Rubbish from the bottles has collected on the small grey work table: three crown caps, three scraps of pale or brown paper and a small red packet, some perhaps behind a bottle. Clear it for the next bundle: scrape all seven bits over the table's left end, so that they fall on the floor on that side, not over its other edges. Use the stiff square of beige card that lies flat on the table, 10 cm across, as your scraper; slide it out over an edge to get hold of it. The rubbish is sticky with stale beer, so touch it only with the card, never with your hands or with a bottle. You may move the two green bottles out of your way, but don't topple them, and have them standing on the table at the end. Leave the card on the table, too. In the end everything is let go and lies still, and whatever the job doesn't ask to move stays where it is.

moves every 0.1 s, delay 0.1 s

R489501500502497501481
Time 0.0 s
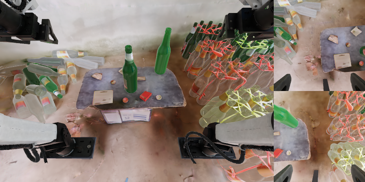C555 R580566344501587550600500498094 L419566345501588548600500499094

R479503499503494501481
R459505499507488503490
R443501499511484504500
R433498499515482505500
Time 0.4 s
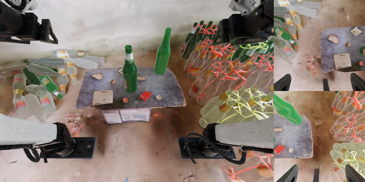C555 R572570343495587549600501507076 L419566345501588548600500499094

R430496501517482506500
R430498504517483507500
R431497506517484508500
R432496508518484508500
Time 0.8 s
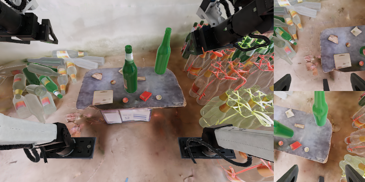C555 R548574340477582553594505533076 L419566345501588548600500499094

R432495509519485508500
R432493509519485509500
R431491510519485510500
R432489510519485510500
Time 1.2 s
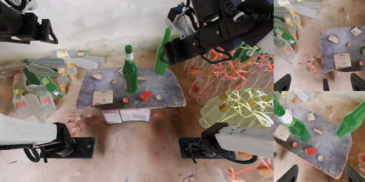C555 R528578339463576554585505552076 L419566345501588548600500499094

R432491511518485510500
R444492512515488509500
R457491511513491508500
R474487510511496506500
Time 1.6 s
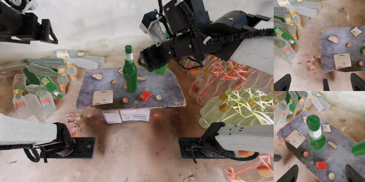C555 R507581339447566553573504568076 L419566345501588548600500499094

R484486508509498505500
R491489507507499503500
R494492506506500502500
R495493505505500502500
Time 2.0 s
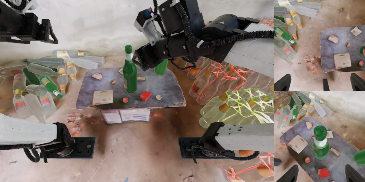C555 R503579340443562555571503570076 L419566345501588548600500499094

R495494505504500501500
R496496503503499501500
R497497502
R499497501
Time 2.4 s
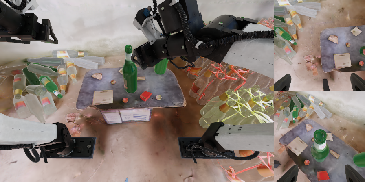C555 R502578341443559556571502570076 L419566345501588548600500499094

hold
hold
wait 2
R494505505
R488510510
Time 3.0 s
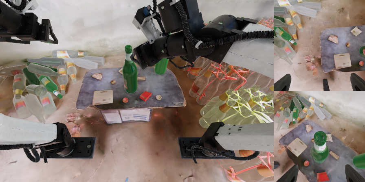C555 R502577342442559557571501571076 L419566345501588548600500499094

R480517518
R475521523
R472521526
R471518527
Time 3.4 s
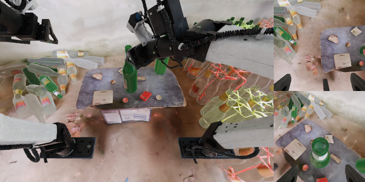C555 R496584347443561556571501571076 L419566345501588548600500499094

R474511523503500503500
R478504520503500503500
R485493514504500504485
R490488509504500504485
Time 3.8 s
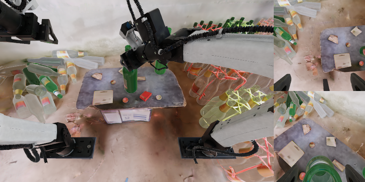C555 R490593353444563555570501571072 L419566345501588548600500499094

R493484506504500504492
R495485505503500503500
R496486504502500503500
R496487504502500502500
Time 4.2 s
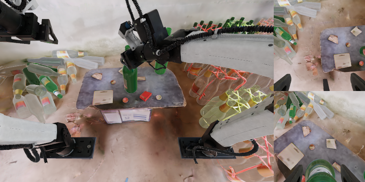C555 R489593354443561555570501571061 L419566345501588548600500499094

R496489503502500502460
R498495502501500501460
R499500500500500500460
R500501500500500500469
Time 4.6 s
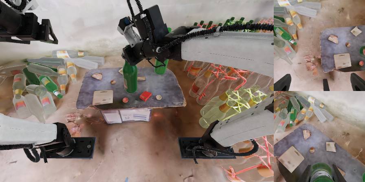C555 R488589355442559557570501571032 L419566345501588548600500499094

R500501500500500500469
R500501500500500500469
R500493500
R500486500
R500470500
R501454499
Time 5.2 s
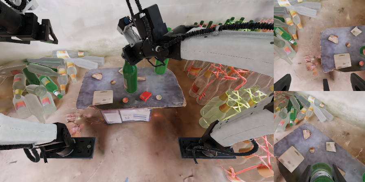C555 R488589355443560556570501571032 L419566345501588548600500499094

R500442499
R499435500504500504490
R500452500503500504490
R501473498
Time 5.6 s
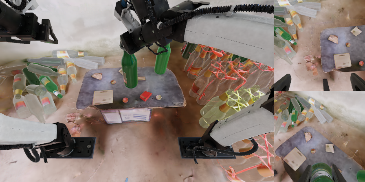C555 R487576355443560556570501571032 L419566345501588548600500499094

R502489497
R502492498
R501487499502500502490
R499482500504500504490
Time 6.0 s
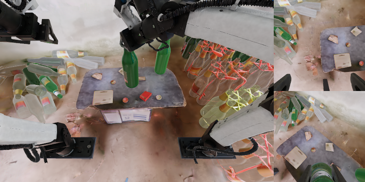C555 R488576355445563554570501571032 L419566345501588548600500499094

R499481501504501505490
R499481501504501505490
R499482501504500504490
R499484501504500504490
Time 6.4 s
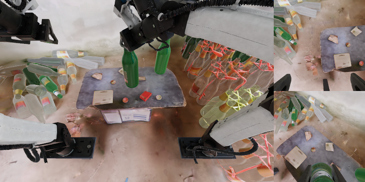C555 R488575355444563554570501571032 L419566345501588548600500499094

R500487500503500503490
R500490500503500503490
R500490500503500503490
R500491500502500502490
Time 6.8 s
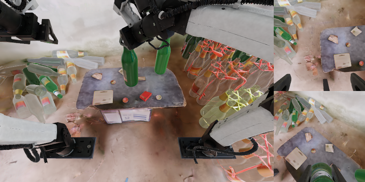C555 R488573355444561555570501571032 L419566345501588548600500499094

R500495500
hold
hold
hold
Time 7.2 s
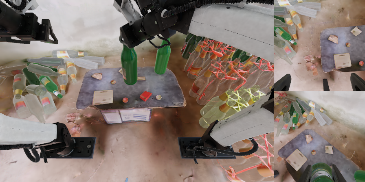C555 R488571355443559556570501571032 L419566345501588548600500499094

R510502502500503500490
R520503504500506500490
R540505507500511500490
R557511509499515499490
R572517514498520498490
R576521515497521497490
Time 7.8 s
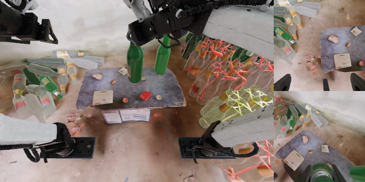C555 R498568356446556562576501565032 L419566345501588548600500499094

R575523514496521497490
R573524512495520498490
R572525511495520498490
R572526509495519498490
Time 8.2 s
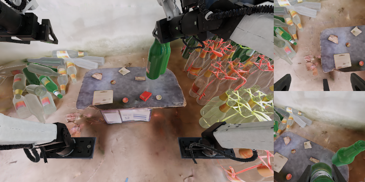C555 R522569361461555574588501547032 L419566345501588548600500499094

R563530507494517498490
R555534506494514498490
R535542504494508499490
R520549502495504499490
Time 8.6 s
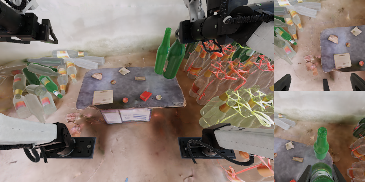C555 R543573363478556580596500527032 L419566345501588548600500499094

R507548501496499499490
R501543501497498500490
R499531502
R498523502
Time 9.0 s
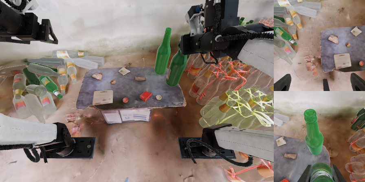C555 R546585363481559578597500524032 L419566345501588548600500499094

R499520502
R499521500
R500524499498498500490
R500525498497498500490
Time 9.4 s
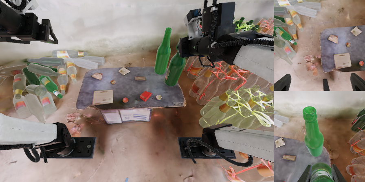C555 R546588364480557580597500524032 L419566345501588548600500499094

R500522498497498499490
R500518498497498500490
R500516498497498500540
R500516498497498499540
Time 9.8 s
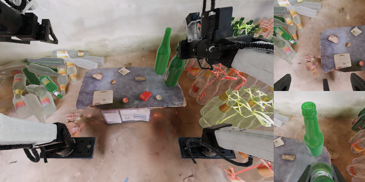C555 R546589364480556580597500524035 L419566345501588548600500499094

R500518496495498499537
R502532493489498498506
R502538491487498497500
R503538491487499497500
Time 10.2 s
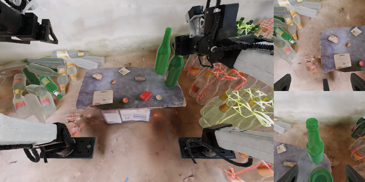C555 R545584366478549584597501525075 L419566345501588548600500499094

R502533492488499497500
R502523494491500498500
R502513495494500498500
R502507496496500499500
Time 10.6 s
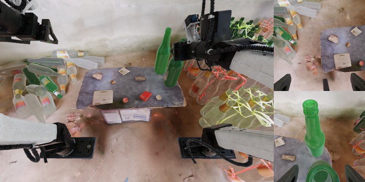C555 R546591364478556580597501526075 L419566345501588548600500499094

R501504498
hold
hold
R500498501
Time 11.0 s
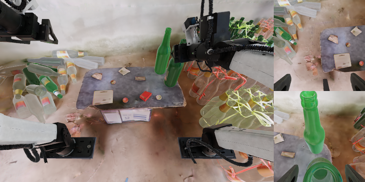C555 R546593363479559578597501526075 L419566345501588548600500499094

R500497501
R500497501
R500497501
R500497501
R500497501
R500497501
R500498501
R500497501
R499498501
R499498501
R500498501
R500498501
R499498501
R499498501
R500498501
R500498501
R499498501
R499498501
R500498501
R502493493501500500520 L504505499500503500460
R503487486501500500520 L509509499501507499460
R508477471501501500510 L517518498502514499469
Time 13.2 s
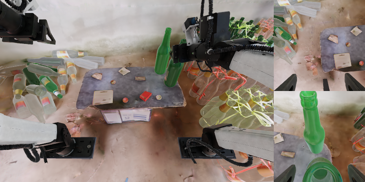C555 R546594363479559578597501526084 L419567345501588548600500499076

R512466457 L525520498505520498489
R522461449497504500500 L532520498508526497494
R530465447492507499500 L535518500510528497500
R541478451485511498500 L537519502510530496500
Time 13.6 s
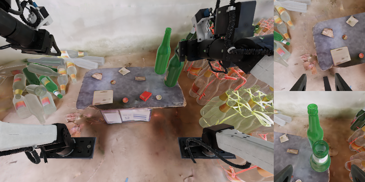C555 R549583355479556580597501525094 L423577343509590543599497486045

R546491452478513498500 L538519503510530496500
R549499454475514498500 L537520503510530496500
R547500454473514499500 L537520502511530495500
R541503456473512500500 L537520501511531495500
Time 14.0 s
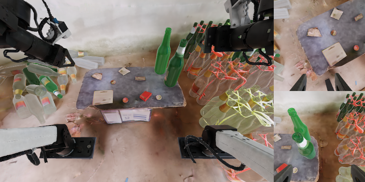C555 R567568343495563577600501506094 L434589341525588540590493458045

R536503458474510501500 L538519501511531495500
R525508464477507502500 L538519500511531494500
R515509468481504502500 L538520500511530494500
R503512476486500503500 L538521499510530494500
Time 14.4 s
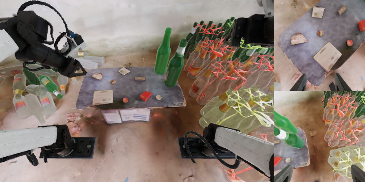C555 R581564335507576564599500490094 L443598340539585535575492435045

R496510481491498502500 L538523500509530494500
R494509486494498502500 L538524500508530493500
R495508489495498502500 L537526499507530493500
R495507491496499502500 L538526498508530493500
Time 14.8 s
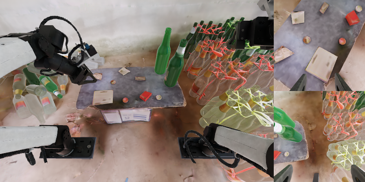C555 R582565332507580559599499489094 L452607339549583527557493418045

R495506491496499502500 L538526497508530493500
R497505493497500502500 L538528496507530493500
R497504494 L537529496507530492500
R498502496 L534537496506524492500
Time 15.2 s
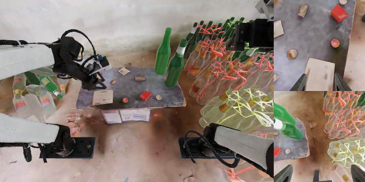C555 R581566331505582557600501490094 L463619338558580513529494404045

R499501498 L530545496505519493500
L523539497505512494500
L518529501505508494500
L513511504506505494500
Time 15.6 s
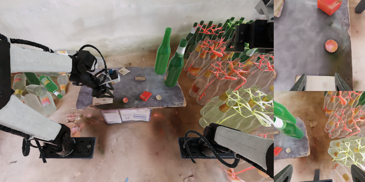C555 R581566330505583556600501491094 L469634336561579503512494401045

L510502504504504494500
L509498500502503495500
L508499496500503496500
L507499494499503496500
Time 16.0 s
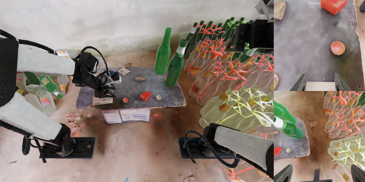C555 R581566330505582556600501491094 L470635338563578507511500401045

L506500493498503496500
L505500493498502497500
L503501495498502498500
L502500497
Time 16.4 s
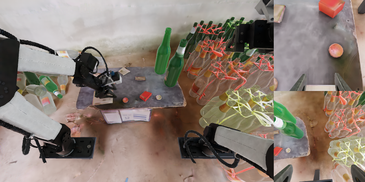C555 R581566330505583556600501491094 L472635337565576505510499400045

hold
hold
hold
L499505500
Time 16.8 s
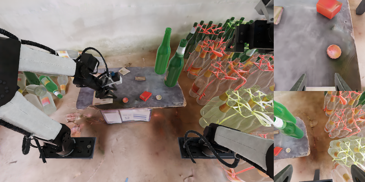C555 R581566330505583556600501491094 L472636337566575504508498400045

L499510500
L499513500
L500513500
L500510502
L500508503
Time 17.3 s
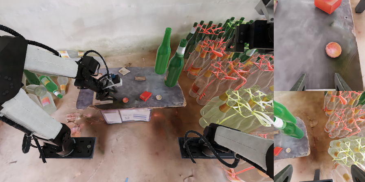C555 R581566330505583556600501490094 L472639336565576502508496400045

L500507503
L500507503
L499506502
L498506500
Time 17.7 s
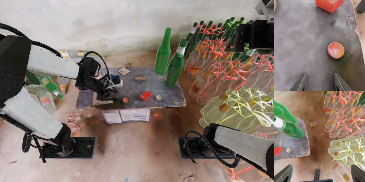C555 R581566330505583556600501490094 L473640337566575504508498400045

L497506499
L497506499
L497506499
L497506498
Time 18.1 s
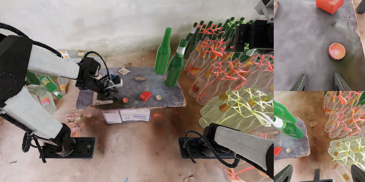C555 R581566330505583556600501490094 L473640337567574504508498400045

L497506498
L496506498499499503500
L496506498499499503500
L496506498499499503500
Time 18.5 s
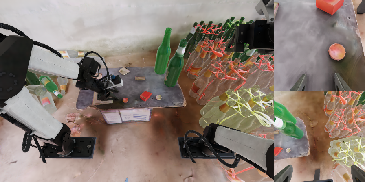C555 R581566330505583556600501490094 L473640337568574504507499400045

L488507497499500503500
L480509496499501503500
L472509493499504503500
L464508492498506504500
L460508490498506506500
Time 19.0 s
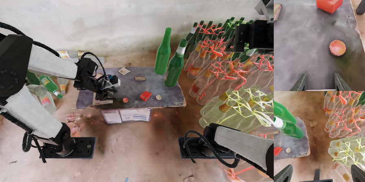C555 R581566330505583556600501490094 L470640338570571505506501400045

L459508490497506507500
L458508490497505508500
L457508491497504509500
L456508491497504509500
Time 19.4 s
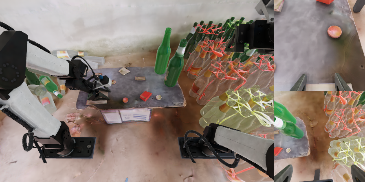C555 R581566330505583556600501490094 L461640337573569503504501400045

L455509492497503510500
L455509493497503510500
L455509494498502511500
L457509495498501511500
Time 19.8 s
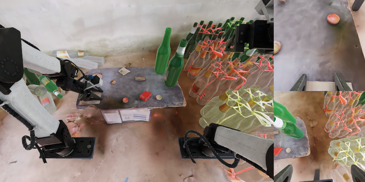C555 R581566330505583556600501490094 L451640337574567504505500400045

L459509496498500511500
L468510496498501511500
L475510496498503512500
L481506496498503512500
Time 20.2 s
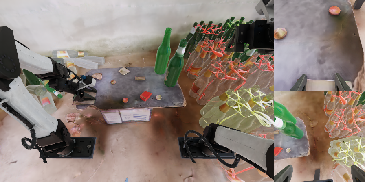C555 R581566330505583556600501490094 L445639337574567506509500400045

L482502497498503512500
L482497497497503512500
L482491497497503512500
L483476497498502515500
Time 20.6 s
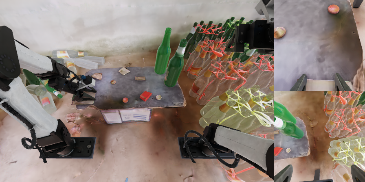C555 R581566330505583556600501490094 L444639337573569505507499400045

L485461497498501516500
L488448498499500516500
L493442497497499514500
L498457493494498509500
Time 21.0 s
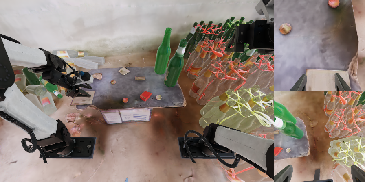C555 R581566330505583556600501490094 L439631338561579506504504400045

L499473489492497505500
L499485488492497502500
L499487491494497502500
L499486494496498501500
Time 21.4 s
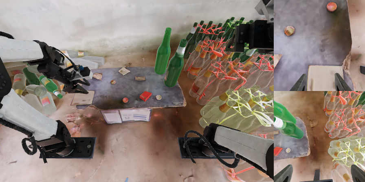C555 R581566330505583556600501490094 L439626337557582504504502400045

L499486495497498501500
L500487497
L500490497
L500494498
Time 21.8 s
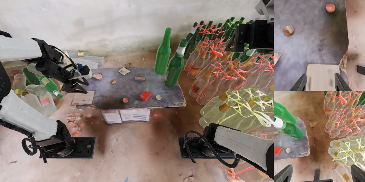C555 R581566330505583556600501490094 L439624337557582502506499400045

L500498498
hold
hold
hold
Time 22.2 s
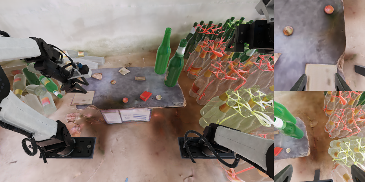C555 R581566330505583556600501490094 L439622336557582502506498400045

hold
L507508501501500498500
L514516500501501495500
L522528499501501492500
L529538499501501488500
L525533502501500488500
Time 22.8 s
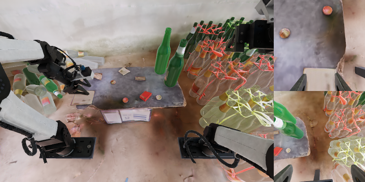C555 R581566330505583556600501490094 L442626334558581500504497400045

L517530506502499490500
L510527508504499492500
L507526505503499493500
L505524502502499494500
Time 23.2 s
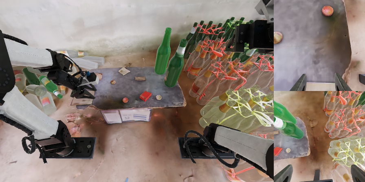C555 R581566330505583556600501490094 L446634335562578500504497400045

L504521502502499495500
L503519501502500495500
L499518500502500495500
L495516498501500495500
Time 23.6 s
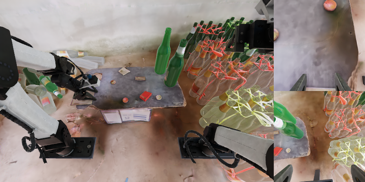C555 R581566330505583556600501490094 L446638335563578500504497400045

L489513498502500496500
L486511497502501496500
L485509497502502496500
L484509496500502496500
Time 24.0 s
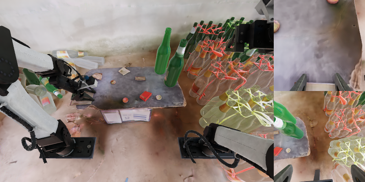C555 R581566330505583556600501490094 L442640336564577503506499400045

L488509495499502498500
L493509495
L497506494
L497503494
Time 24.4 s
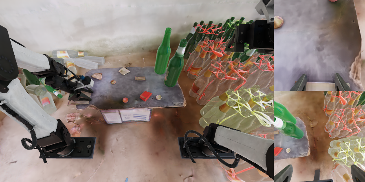C555 R581566330505583556600501490094 L439640336566575503506500400045

L498498494
L498493495
L498481495499502502500
L498470496500501504500
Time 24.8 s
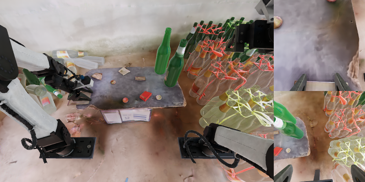C555 R581566330505583556600501490094 L439639336566575502505498400045

L499461496500501505500
L500459494498501505500
L502474491496500503500
L503489489494500501500
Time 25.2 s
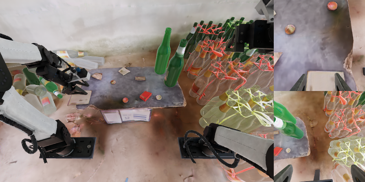C555 R581566330505583556600501490094 L438626338561579506504504400045

L502500489494500500500
L502502492495500500500
L502502495496500499500
L502502496
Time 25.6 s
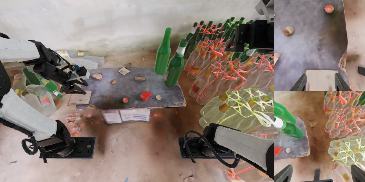C555 R581566330505583556600501490094 L438624336560580503504501400045

L501502497
L501502498
L501502499
L501502499
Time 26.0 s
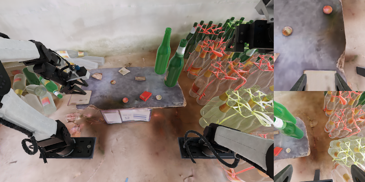C555 R581566330505583556600501490094 L438624335561580502504499400045

L501502500
L500502500
hold
hold
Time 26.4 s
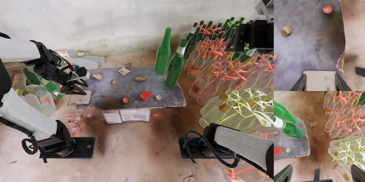C555 R581566330505583556600501490094 L438625335561579501504498400045

hold
hold
L497499500498497498540
L494499500495493496540
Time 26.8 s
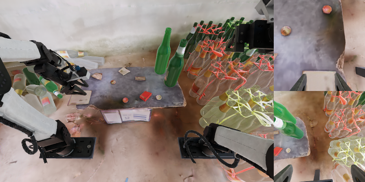C555 R581566330505583556600501490094 L438625335561579501504498400054

L488498499490486492531
L483496500486480488511
L481494500484476484506
L482492499482475482500
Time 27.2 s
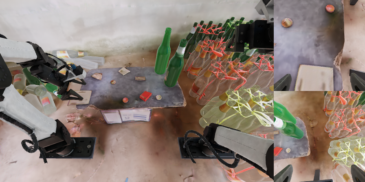C555 R581566330505583556600501490094 L434626334565576501517487402093

L484491498482474481500
L484489498481474481500
L485489498481474481500
L484489499480473481500
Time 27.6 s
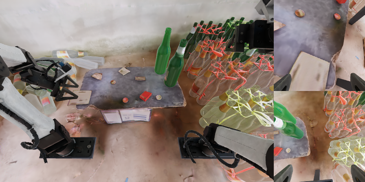C555 R581566330505583556600501490094 L426625334575566506537465414094

L484489498480473480500
L483489499480472480500
L482489499480472480500
L482488500480472480500
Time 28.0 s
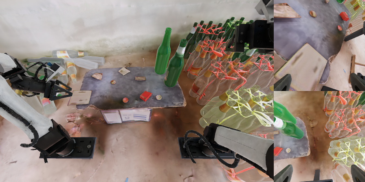C555 R581566330505583556600501490094 L419625333582555515550443435094

L482488500479473480500
L482489500479473480500
L482493500479473479500
L482497499478473479500
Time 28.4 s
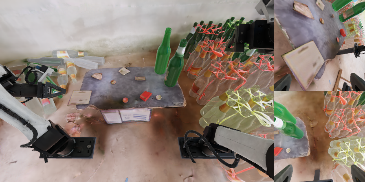C555 R581566330505583556600501490094 L413624333585545528553424462094

L485510498478478480500
L488521497479482481500
L496529498482488483500
L501533499485492486500
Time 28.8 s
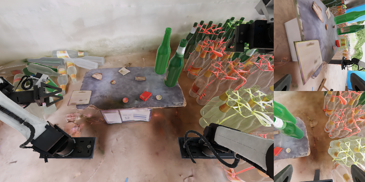C555 R581566330505583556600501490094 L408628331586536536542410491094

L511524505491496493500
L519515510496499497500
L526505513500501500500
L531500513
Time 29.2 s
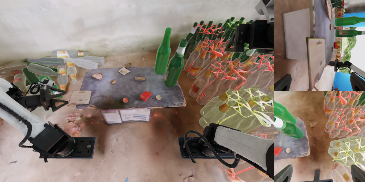C555 R581566330505583556600501490094 L411635332588532534534406503094

L527496512
L521493513503497502500
L511493511504496502500
L505495508504496502500
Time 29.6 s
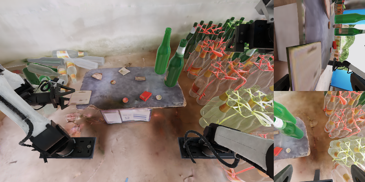C555 R581566330505583556600501490094 L420635335590532530532405504094

L501497504504496501500
L501497502504497501500
L501496502504497502500
L501496502504497502500
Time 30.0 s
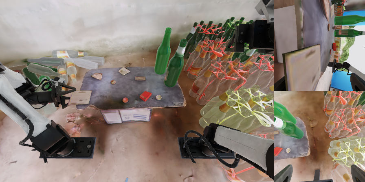C555 R581566330505583556600501490094 L421635336590532531532405505094

L500497502504498502500
L499498502503499501500
hold
hold
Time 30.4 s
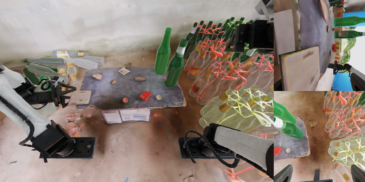C555 R581566330505583556600501490094 L421634337588532534533406503094

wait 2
L499500500
L497500500
L497500500501500500460
L498500500500501500460
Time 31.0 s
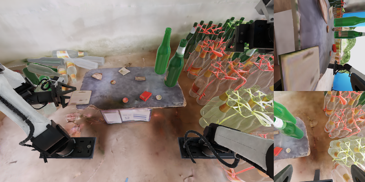C555 R581566330505583556600501490094 L421634337588532534533406502084

L498500500500501500460
L499499500499501500460
L500499499499501499460
L499499499499501499474
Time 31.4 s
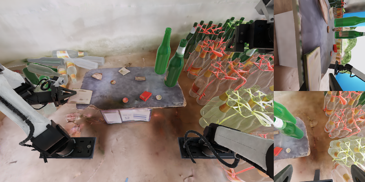C555 R581566330505583556600501490094 L421634337588533534534406501018

L499499499499501499492
hold
hold
hold
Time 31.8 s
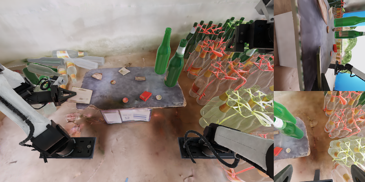C555 R581566330505583556600501490094 L421634337588533534534406500002

L501501498
L501502498
L501502499
L501502499
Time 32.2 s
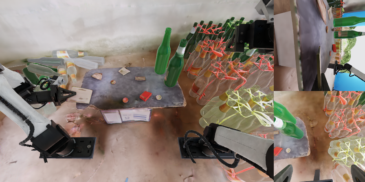C555 R581566330505583556600501490094 L421634337588532534534406501002

L500502499
hold
hold
hold
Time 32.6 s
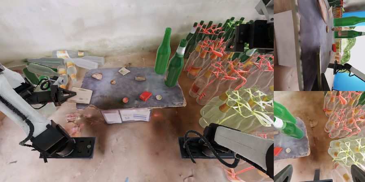C555 R581566330505583556600501490094 L421634337589532534533406501002

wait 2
L503490500500500502500
L505479500500500503500
L519464500501501508500
L533452499501502513500
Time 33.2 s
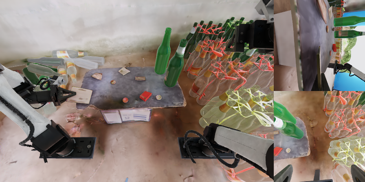C555 R581566330505583556600501490094 L420633337588533533534406501002

L553456497501503517500
L560470500501502520500
L562482502501500521500
L559487508501498522500
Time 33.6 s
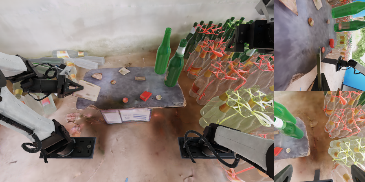C555 R581566330505583556600501490094 L440617333584549525552415494002

L556486515503495522500
L555485519504493522500
L555483522505491521500
L556480525507490521500
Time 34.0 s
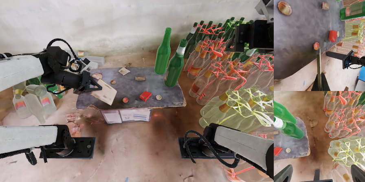C555 R581566330505583556600501490094 L462614329571569513570430488002

L558472531512490520500
L561466536515490519500
L563471534515490516500
L564476530513490514500
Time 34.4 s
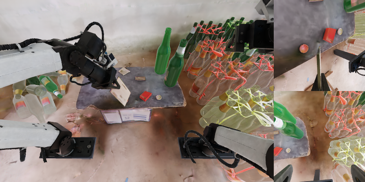C555 R581566330505583556600501490094 L483610329552585511585450481002

L561482523511490512500
L560486520510491509500
L559490517509491506500
L561493516508492503500
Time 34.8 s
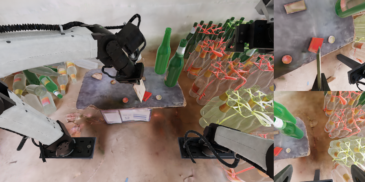C555 R581566330505583556600501490094 L504608332537592514592467478002

L562496514508493501500
L564498513508493500500
L552505512507493498500
L542511512507494497500
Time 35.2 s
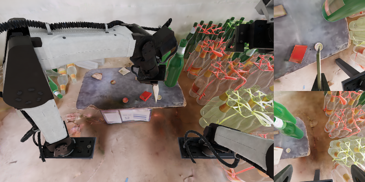C555 R581566330505583556600501490094 L522611332528594516594476477002

L525518512506494495500
L520521514507494493500
L519516514508495491500
L519516514508495491500
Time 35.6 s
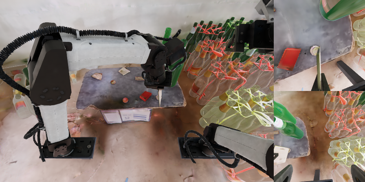C555 R581566330505583556600501490094 L525619332523596516596480479002

L520511514508496490500
L520508514508496490500
L519506513507496490500
L518508512507496491500
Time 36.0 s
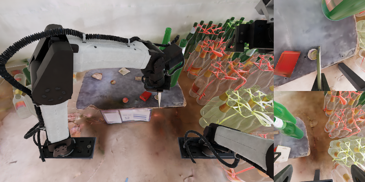C555 R581566330505583556600501490094 L526623333524596517596480479002

L517508511506496492500
L516508511506496492500
L515508510506497493500
L514507510506497493500
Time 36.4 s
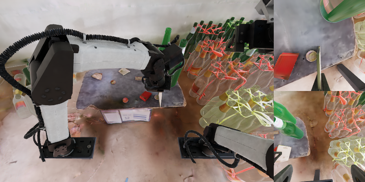C555 R581566330505583556600501490094 L527624333525595518595478479002

L514507510505497493500
L513507510505497493500
L513507509505497494500
L513507509505497494500
L503507507505498494500
L493507505505498494500
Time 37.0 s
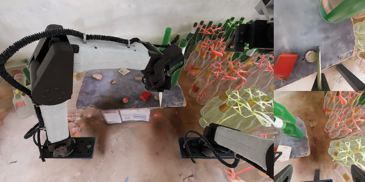C555 R581566330505583556600501490094 L527624333526595518595478479002

L473506501505500494500
L457505498504502495500
L440504499502503498500
L433502504502503499500
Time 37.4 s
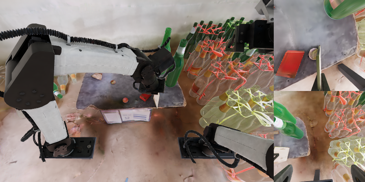C555 R581566330505583556600501490094 L519625331531593521594474476002

L435501510502503498500
L436501511503504498500
L438500513503505499500
L438500513504505499500
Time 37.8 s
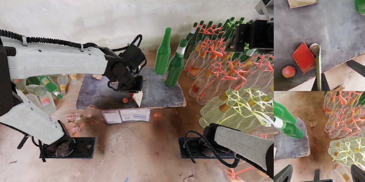C555 R581566330505583556600501490094 L497625334532593519593473477002

L438500513504505499500
L438500512504505499500
L438500512504505500500
L439500512504505500500
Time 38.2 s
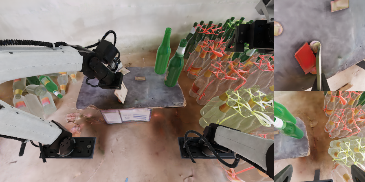C555 R581566330505583556600501490094 L476624339533592519593472478002

L439499512504504500500
L439499513504504500500
L439499513505503501500
L439499514505503501500
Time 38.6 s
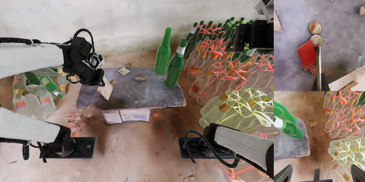C555 R581566330505583556600501490094 L456624343534592519593470481002

L439498517505502502500
L438498521506502503500
L437498524506501504500
L436498525507500504500
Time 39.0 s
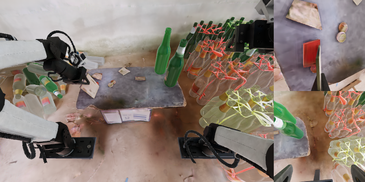C555 R581566330505583556600501490094 L436624346535592519593467485002

L434497528507499505500
L433497529507498505500
L435484526507499506500
L437472522507500506500
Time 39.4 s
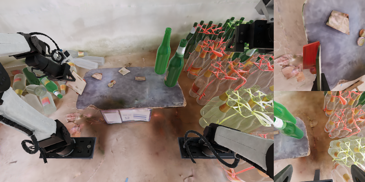C555 R581566330505583556600501490094 L416624352535591521594466491002

L447461515507502506500
L458458509506503504500
L477473503503504502500
L490488500502503501500
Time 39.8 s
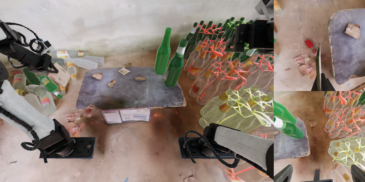C555 R581566330505583556600501490094 L399613356530592525595471491002

L498498500
L498499503503501501500
L496498506504500502500
L495498507504500502500
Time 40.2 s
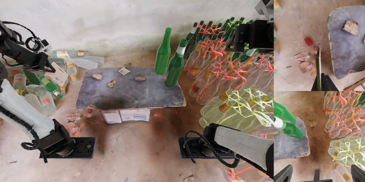C555 R581566330505583556600501490094 L399612355532592523595470489002

L495498507504500502500
L495498507504500502500
L495498507504500502500
L496498506504500501500
L497499505503500501500
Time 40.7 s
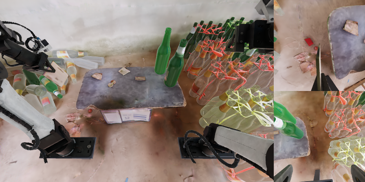C555 R581566330505583556600501490094 L399612355532592523595470488002

L498499504
L500499503
hold
hold
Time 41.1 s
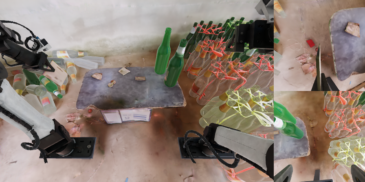C555 R581566330505583556600501490094 L397612356530592525595472488002

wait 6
L511499503500498500500
L521499506499496500500
L539499511499492500500
L556499514498489500500
L563496516498486500500
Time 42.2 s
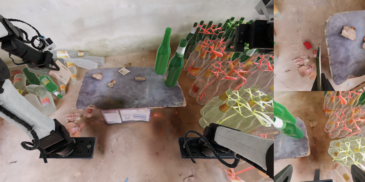C555 R581566330505583556600501490094 L405612359532592525595470488002

L561494519499482502500
L558496520498479503500
L556498520498477503500
L555498521498476503500
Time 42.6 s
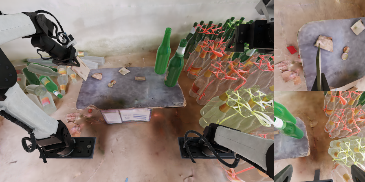C555 R581566330505583556600501490094 L429612365531592524595469495002

L553497523499476503500
L553497526499475504500
L553497531500475504500
L554498533501475504500
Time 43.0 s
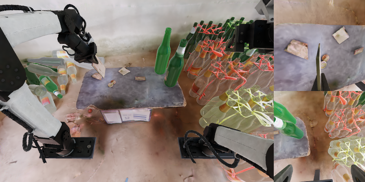C555 R581566330505583556600501490094 L452611369528593524595469508002

L554499532501476504500
L554498532501476504500
L554498531501476504500
L549502526500477504500
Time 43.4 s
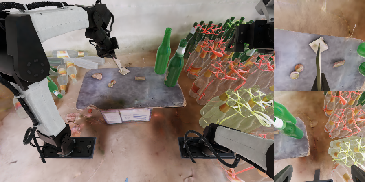C555 R581566330505583556600501490094 L474610379525593527593469521002

L544507520498478505500
L524521512497481505500
L507532507497484506500
L493535502498488507500
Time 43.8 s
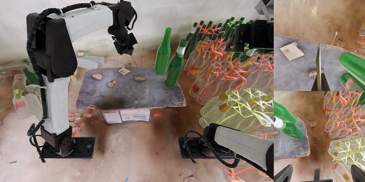C555 R581566330505583556600501490094 L491612385522593529589469533002

L490534503500491506500
L491530505501492506500
L492525508503493505500
L493521509504494504500
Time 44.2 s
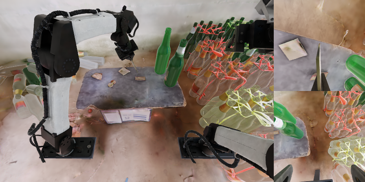C555 R581566330505583556600501490094 L491620384519595526588472538002

L492521508503494504500
L484517505503495505500
L477513503503496505500
L461510497503497505500
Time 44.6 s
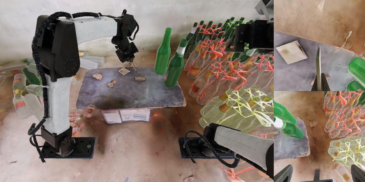C555 R581566330505583556600501490094 L491624384519595526588472538002

L445504494504498504500
L430503490503499505500
L425501488502500506500
L429501485501502506500
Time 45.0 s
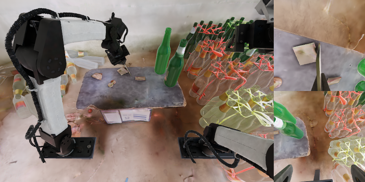C555 R581566330505583556600501490094 L477625381521594528587469538002

L434501484501504506500
L436501482501505505500
L436501482501506505500
L436500481501506505500
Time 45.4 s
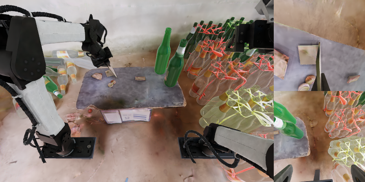C555 R581566330505583556600501490094 L458625377521594528588470536002

L437500481501506505500
L438500480501507505500
L440499478500507505500
L441499477500508504500
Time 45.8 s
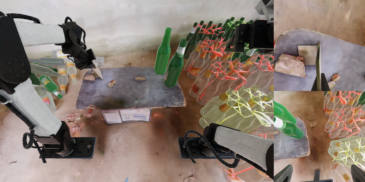C555 R581566330505583556600501490094 L438625374521593529589470534002

L442499475499509504500
L444499474498509503500
L446499473497509503500
L448486476497509503500
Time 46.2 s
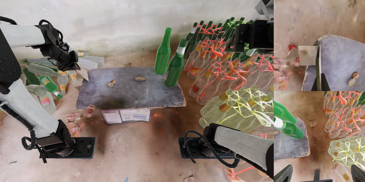C555 R581566330505583556600501490094 L418624370522593531590469530002

L448473481497508504500
L455464489498507503500
L465464491497506501500
L485482488494505499500
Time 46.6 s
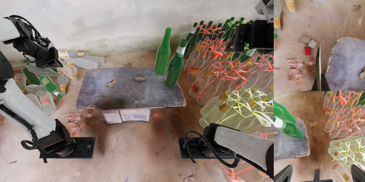C555 R581566330505583556600501490094 L399614368518593533593472526002

L498497485492504498500
L506506485492503497500
L505506489494502498500
L504504493495501499500
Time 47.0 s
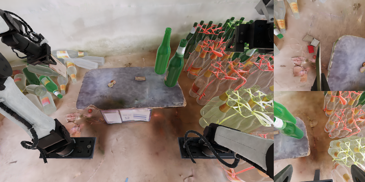C555 R581566330505583556600501490094 L396610367520593530593473524002

L503503494496501499500
L501503495497500499500
L499501497
hold
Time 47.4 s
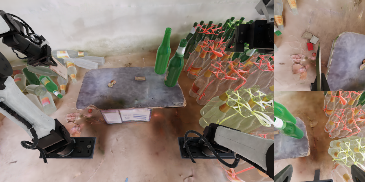C555 R581566330505583556600501490094 L397612365521594527593472524002

hold
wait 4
L510500501
L520500500
L540500500500500501500
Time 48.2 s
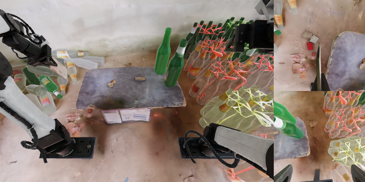C555 R581566330505583556600501490094 L398611365522594527593472523002

L557500498499500501500
L565496497
L564492500503496502500
L561492501504494502500
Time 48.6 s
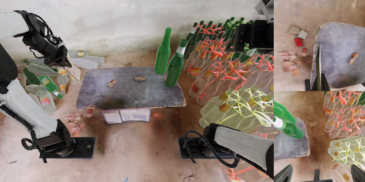C555 R581566330505583556600501490094 L418613364526594520594471518002

L561495502504493502500
L561496503504493502500
L561496504504492502500
L560495504504492502500
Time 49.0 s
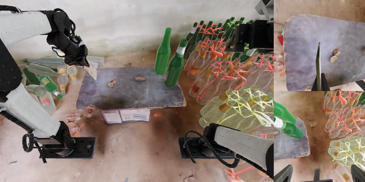C555 R581566330505583556600501490094 L441612364526595519595471515002

L560495505504491502500
L560494507505491502500
L562494512505491501500
L563495515505491501500
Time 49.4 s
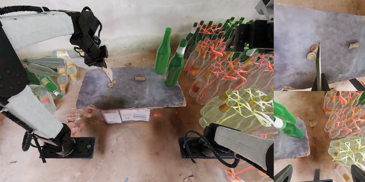C555 R581566330505583556600501490094 L463612361524596517595473514002

L564497515505491500500
L564498514505492500500
L564497513505492500500
L564497512504492500500
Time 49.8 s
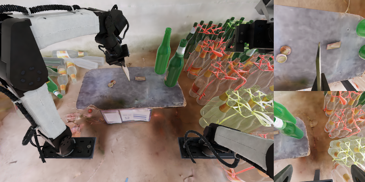C555 R581566330505583556600501490094 L486611363524595517596473513002

L563498509503492501500
L553505506502493502500
L543513503501493503500
L520524502500492503500
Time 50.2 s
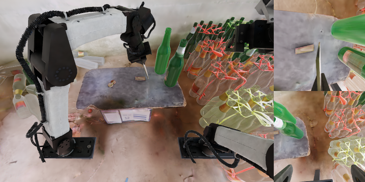C555 R581566330505583556600501490094 L509611366527594520595471511002

L505532503501492503500
L497530505502493503500
L497528507503494502500
L500521510504495500500
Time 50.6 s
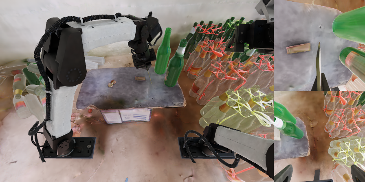C555 R581566330505583556600501490094 L512619364523596517596474514002

L500519510505495500500
L499519509504495500500
L497519508504495501500
L486515506504496501500
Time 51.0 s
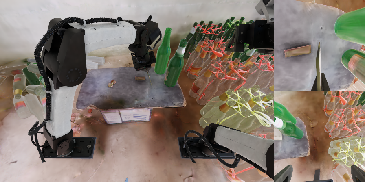C555 R581566330505583556600501490094 L513622364523596518595474515002

L474512504504497501500
L458507500504498501500
L442501499504498501500
L431500498503499502500
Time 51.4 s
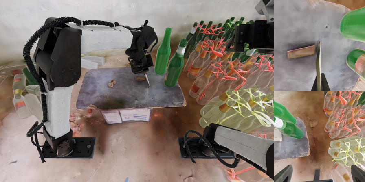C555 R581566330505583556600501490094 L508625363525595519595472514002

L431500496503500502500
L435500494503502502500
L438499492503504501500
L438499492503504501500
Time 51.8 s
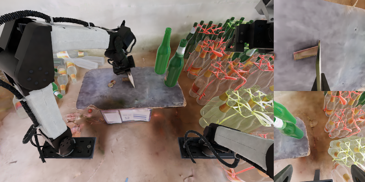C555 R581566330505583556600501490094 L487625361524595519595473516002

L438499492503505500500
L439499492503505501500
L440499491503506501500
L441499490503506501500
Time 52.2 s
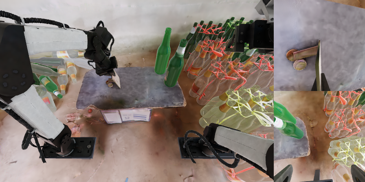C555 R581566330505583556600501490094 L467625360525595519595472515002

L441498488502507501500
L441498487502508501500
L443499486501508501500
L445499484501509500500
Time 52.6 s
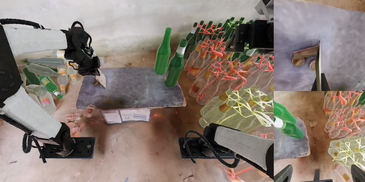C555 R581566330505583556600501490094 L446624360524595521595473513002

L446499484500509500500
L446499484500509500500
L446499486500509501500
L446497489500509501500
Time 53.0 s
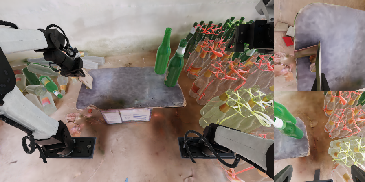C555 R581566330505583556600501490094 L427624358525594521595472511002

L447497494500509500500
L450486495500508499500
L453475495500508499500
L463465494500507498500
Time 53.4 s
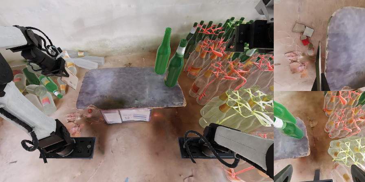C555 R581566330505583556600501490094 L407622357524595520596474508002

L471463493499506497500
L489478489497505496500
L501492487496504495500
L509502487495503495500
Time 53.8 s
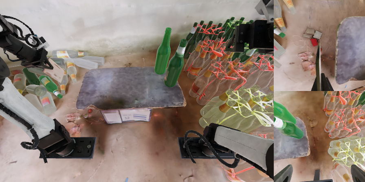C555 R581566330505583556600501490094 L395611359523595522597476503002

L508503491496502496500
L506503494498501496500
L505502496499500497500
L504501497
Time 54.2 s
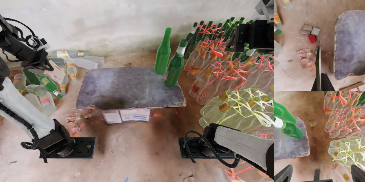C555 R581566330505583556600501490094 L396611357525595519597474502002

L503502497
L502502497
L502502497
L501502497
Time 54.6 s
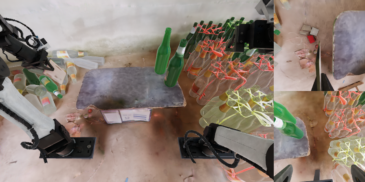C555 R581566330505583556600501490094 L397611357527594519596473502002

L501502497
L500501498
hold
hold
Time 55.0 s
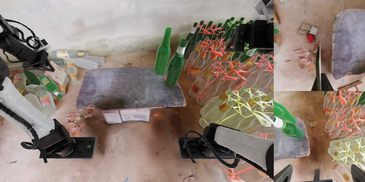C555 R581566330505583556600501490094 L397611356527594518596472502002

hold
L506501500500500504500
L511502500500500507500
L521503501500500515500
L526500507503500524500
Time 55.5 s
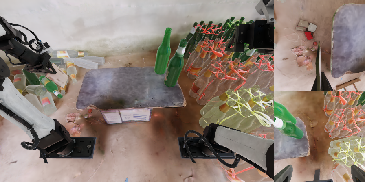C555 R581566330505583556600501490094 L399614354529595515595470503002

L528499510505499530500
L524499512507497533500
L519501514507494534500
L517501516508493534500
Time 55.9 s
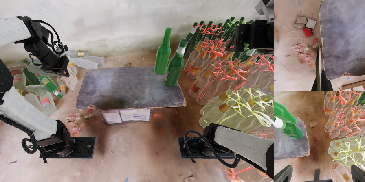C555 R581566330505583556600501490094 L416617351509599509600491495002

L517500517509492534500
L518499516510492535500
L519498515511492535500
L520501515510492534500
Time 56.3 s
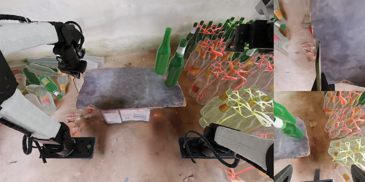C555 R581566330505583556600501490094 L428620352481598510598520492002

L521504513509492534500
L522502514510492534500
L524495515511493534500
L526493514511494533500
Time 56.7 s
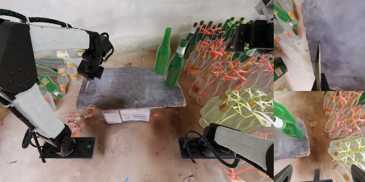C555 R581566330505583556600501490094 L438625352457590510589544491002

L526493511510495533500
L527493508509497532500
L519497506509498529500
L512500504508499526500
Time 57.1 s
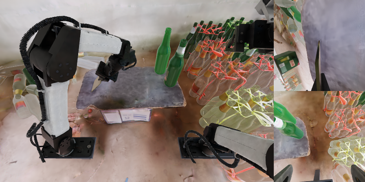C555 R581566330505583556600501490094 L451628354431572511572569494002

L502503504507499521500
L499507505506500517500
L497504505505501512500
L498502505504501508500
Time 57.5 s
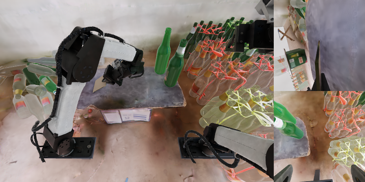C555 R581566330505583556600501490094 L453631354420559512559581497002

L499500505503501505500
L500500505503501505500
L500500505502502505500
L499500505502502505500
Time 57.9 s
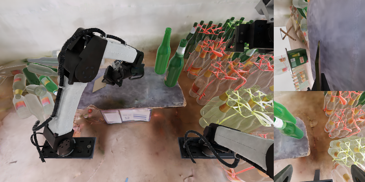C555 R581566330505583556600501490094 L453631354419557513557582499002

L500499505502502504500
L501499504502502502500
L501498504
L501498504
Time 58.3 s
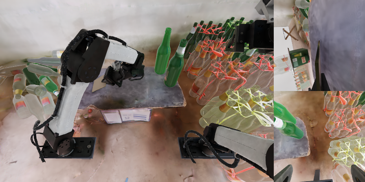C555 R581566330505583556600501490094 L453632355417554513555584499002

L500498503
L501498503
L501498503
L501498502
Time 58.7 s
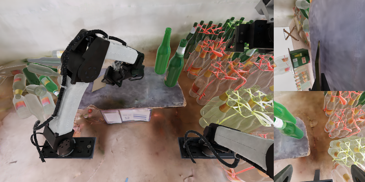C555 R581566330505583556600501490094 L452632355417554514554584499002

L501499502
hold
hold
hold
L501499501500500500540
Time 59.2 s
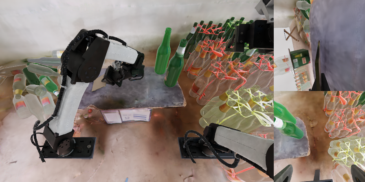C555 R581566330505583556600501490094 L452631355417553514554584499002

L500499501500500500540
L500499500500500500530
L499500499500500500506
hold
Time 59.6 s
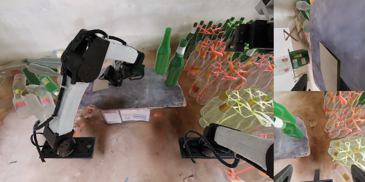C555 R581566330505583556600501490094 L453631356417554515554584500044

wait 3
L507495497
L515490495
L521480492499499499540
L523472487498499498540
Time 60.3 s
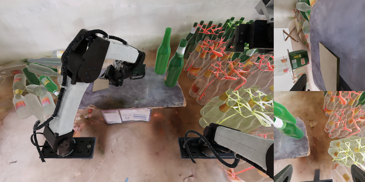C555 R581566330505583556600501490094 L455630357418555517556583501054

L498467478495498493530
L471462470492497489511
L451453468492497483506
L446452475495498476500
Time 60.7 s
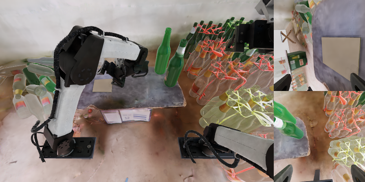C555 R581566330505583556600501490094 L455622352422560518561580500094

L449460480497499473500
L454469481496502473500
L458474483495504473500
L460475484496506473500
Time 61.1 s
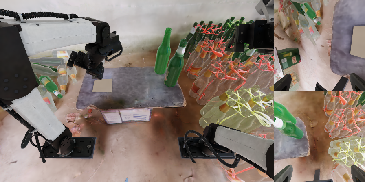C555 R581566330505583556600501490094 L435605345437576514577563506094

L461473484497507472500
L462473484497509472500
L466474486498510473500
L470471490500512473500
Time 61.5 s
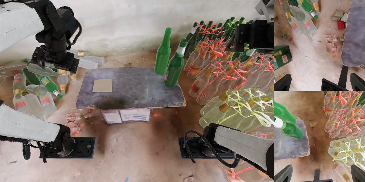C555 R581566330505583556600501490094 L416595339455589510589544509094

L482473495501513476500
L492477496502513480500
L506486498502513485500
L513493501502511489500
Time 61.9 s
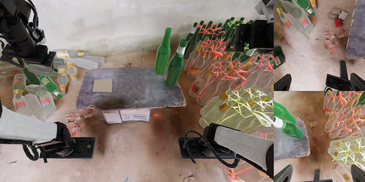C555 R581566330505583556600501490094 L404588336472595510596527508094

L513495503503508492500
L511495504504506494500
L509494505504504494500
L509494505504504495500
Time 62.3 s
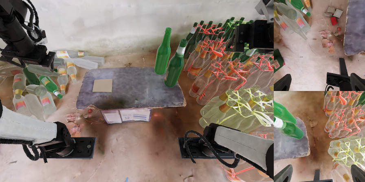C555 R581566330505583556600501490094 L405588335476597510597524502094

L507494504504503495500
L505495503503502497500
L503497501502501498500
L502497501
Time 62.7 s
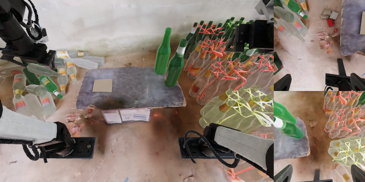C555 R581566330505583556600501490094 L407587336480597512598520499094

L500498500
L499498500
hold
hold
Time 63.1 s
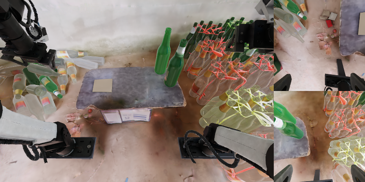C555 R581566330505583556600501490094 L407587336481597514598519499094

hold
hold
hold
hold
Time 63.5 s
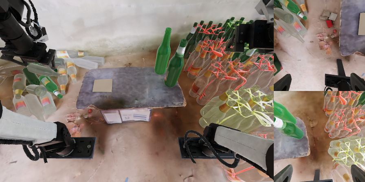C555 R581566330505583556600501490094 L407587336481597514598519499094

hold
hold
hold
hold
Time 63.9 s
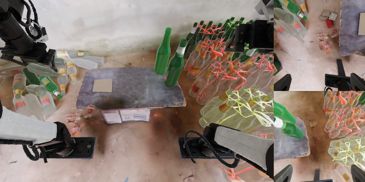C555 R581566330505583556600501490094 L407587336481597514598519499094

hold
hold
hold
hold
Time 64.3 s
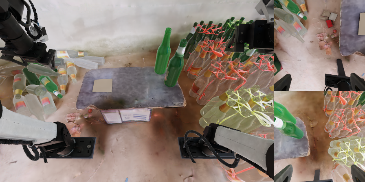C555 R581566330505583556600501490094 L407587336481597514598519499094

done
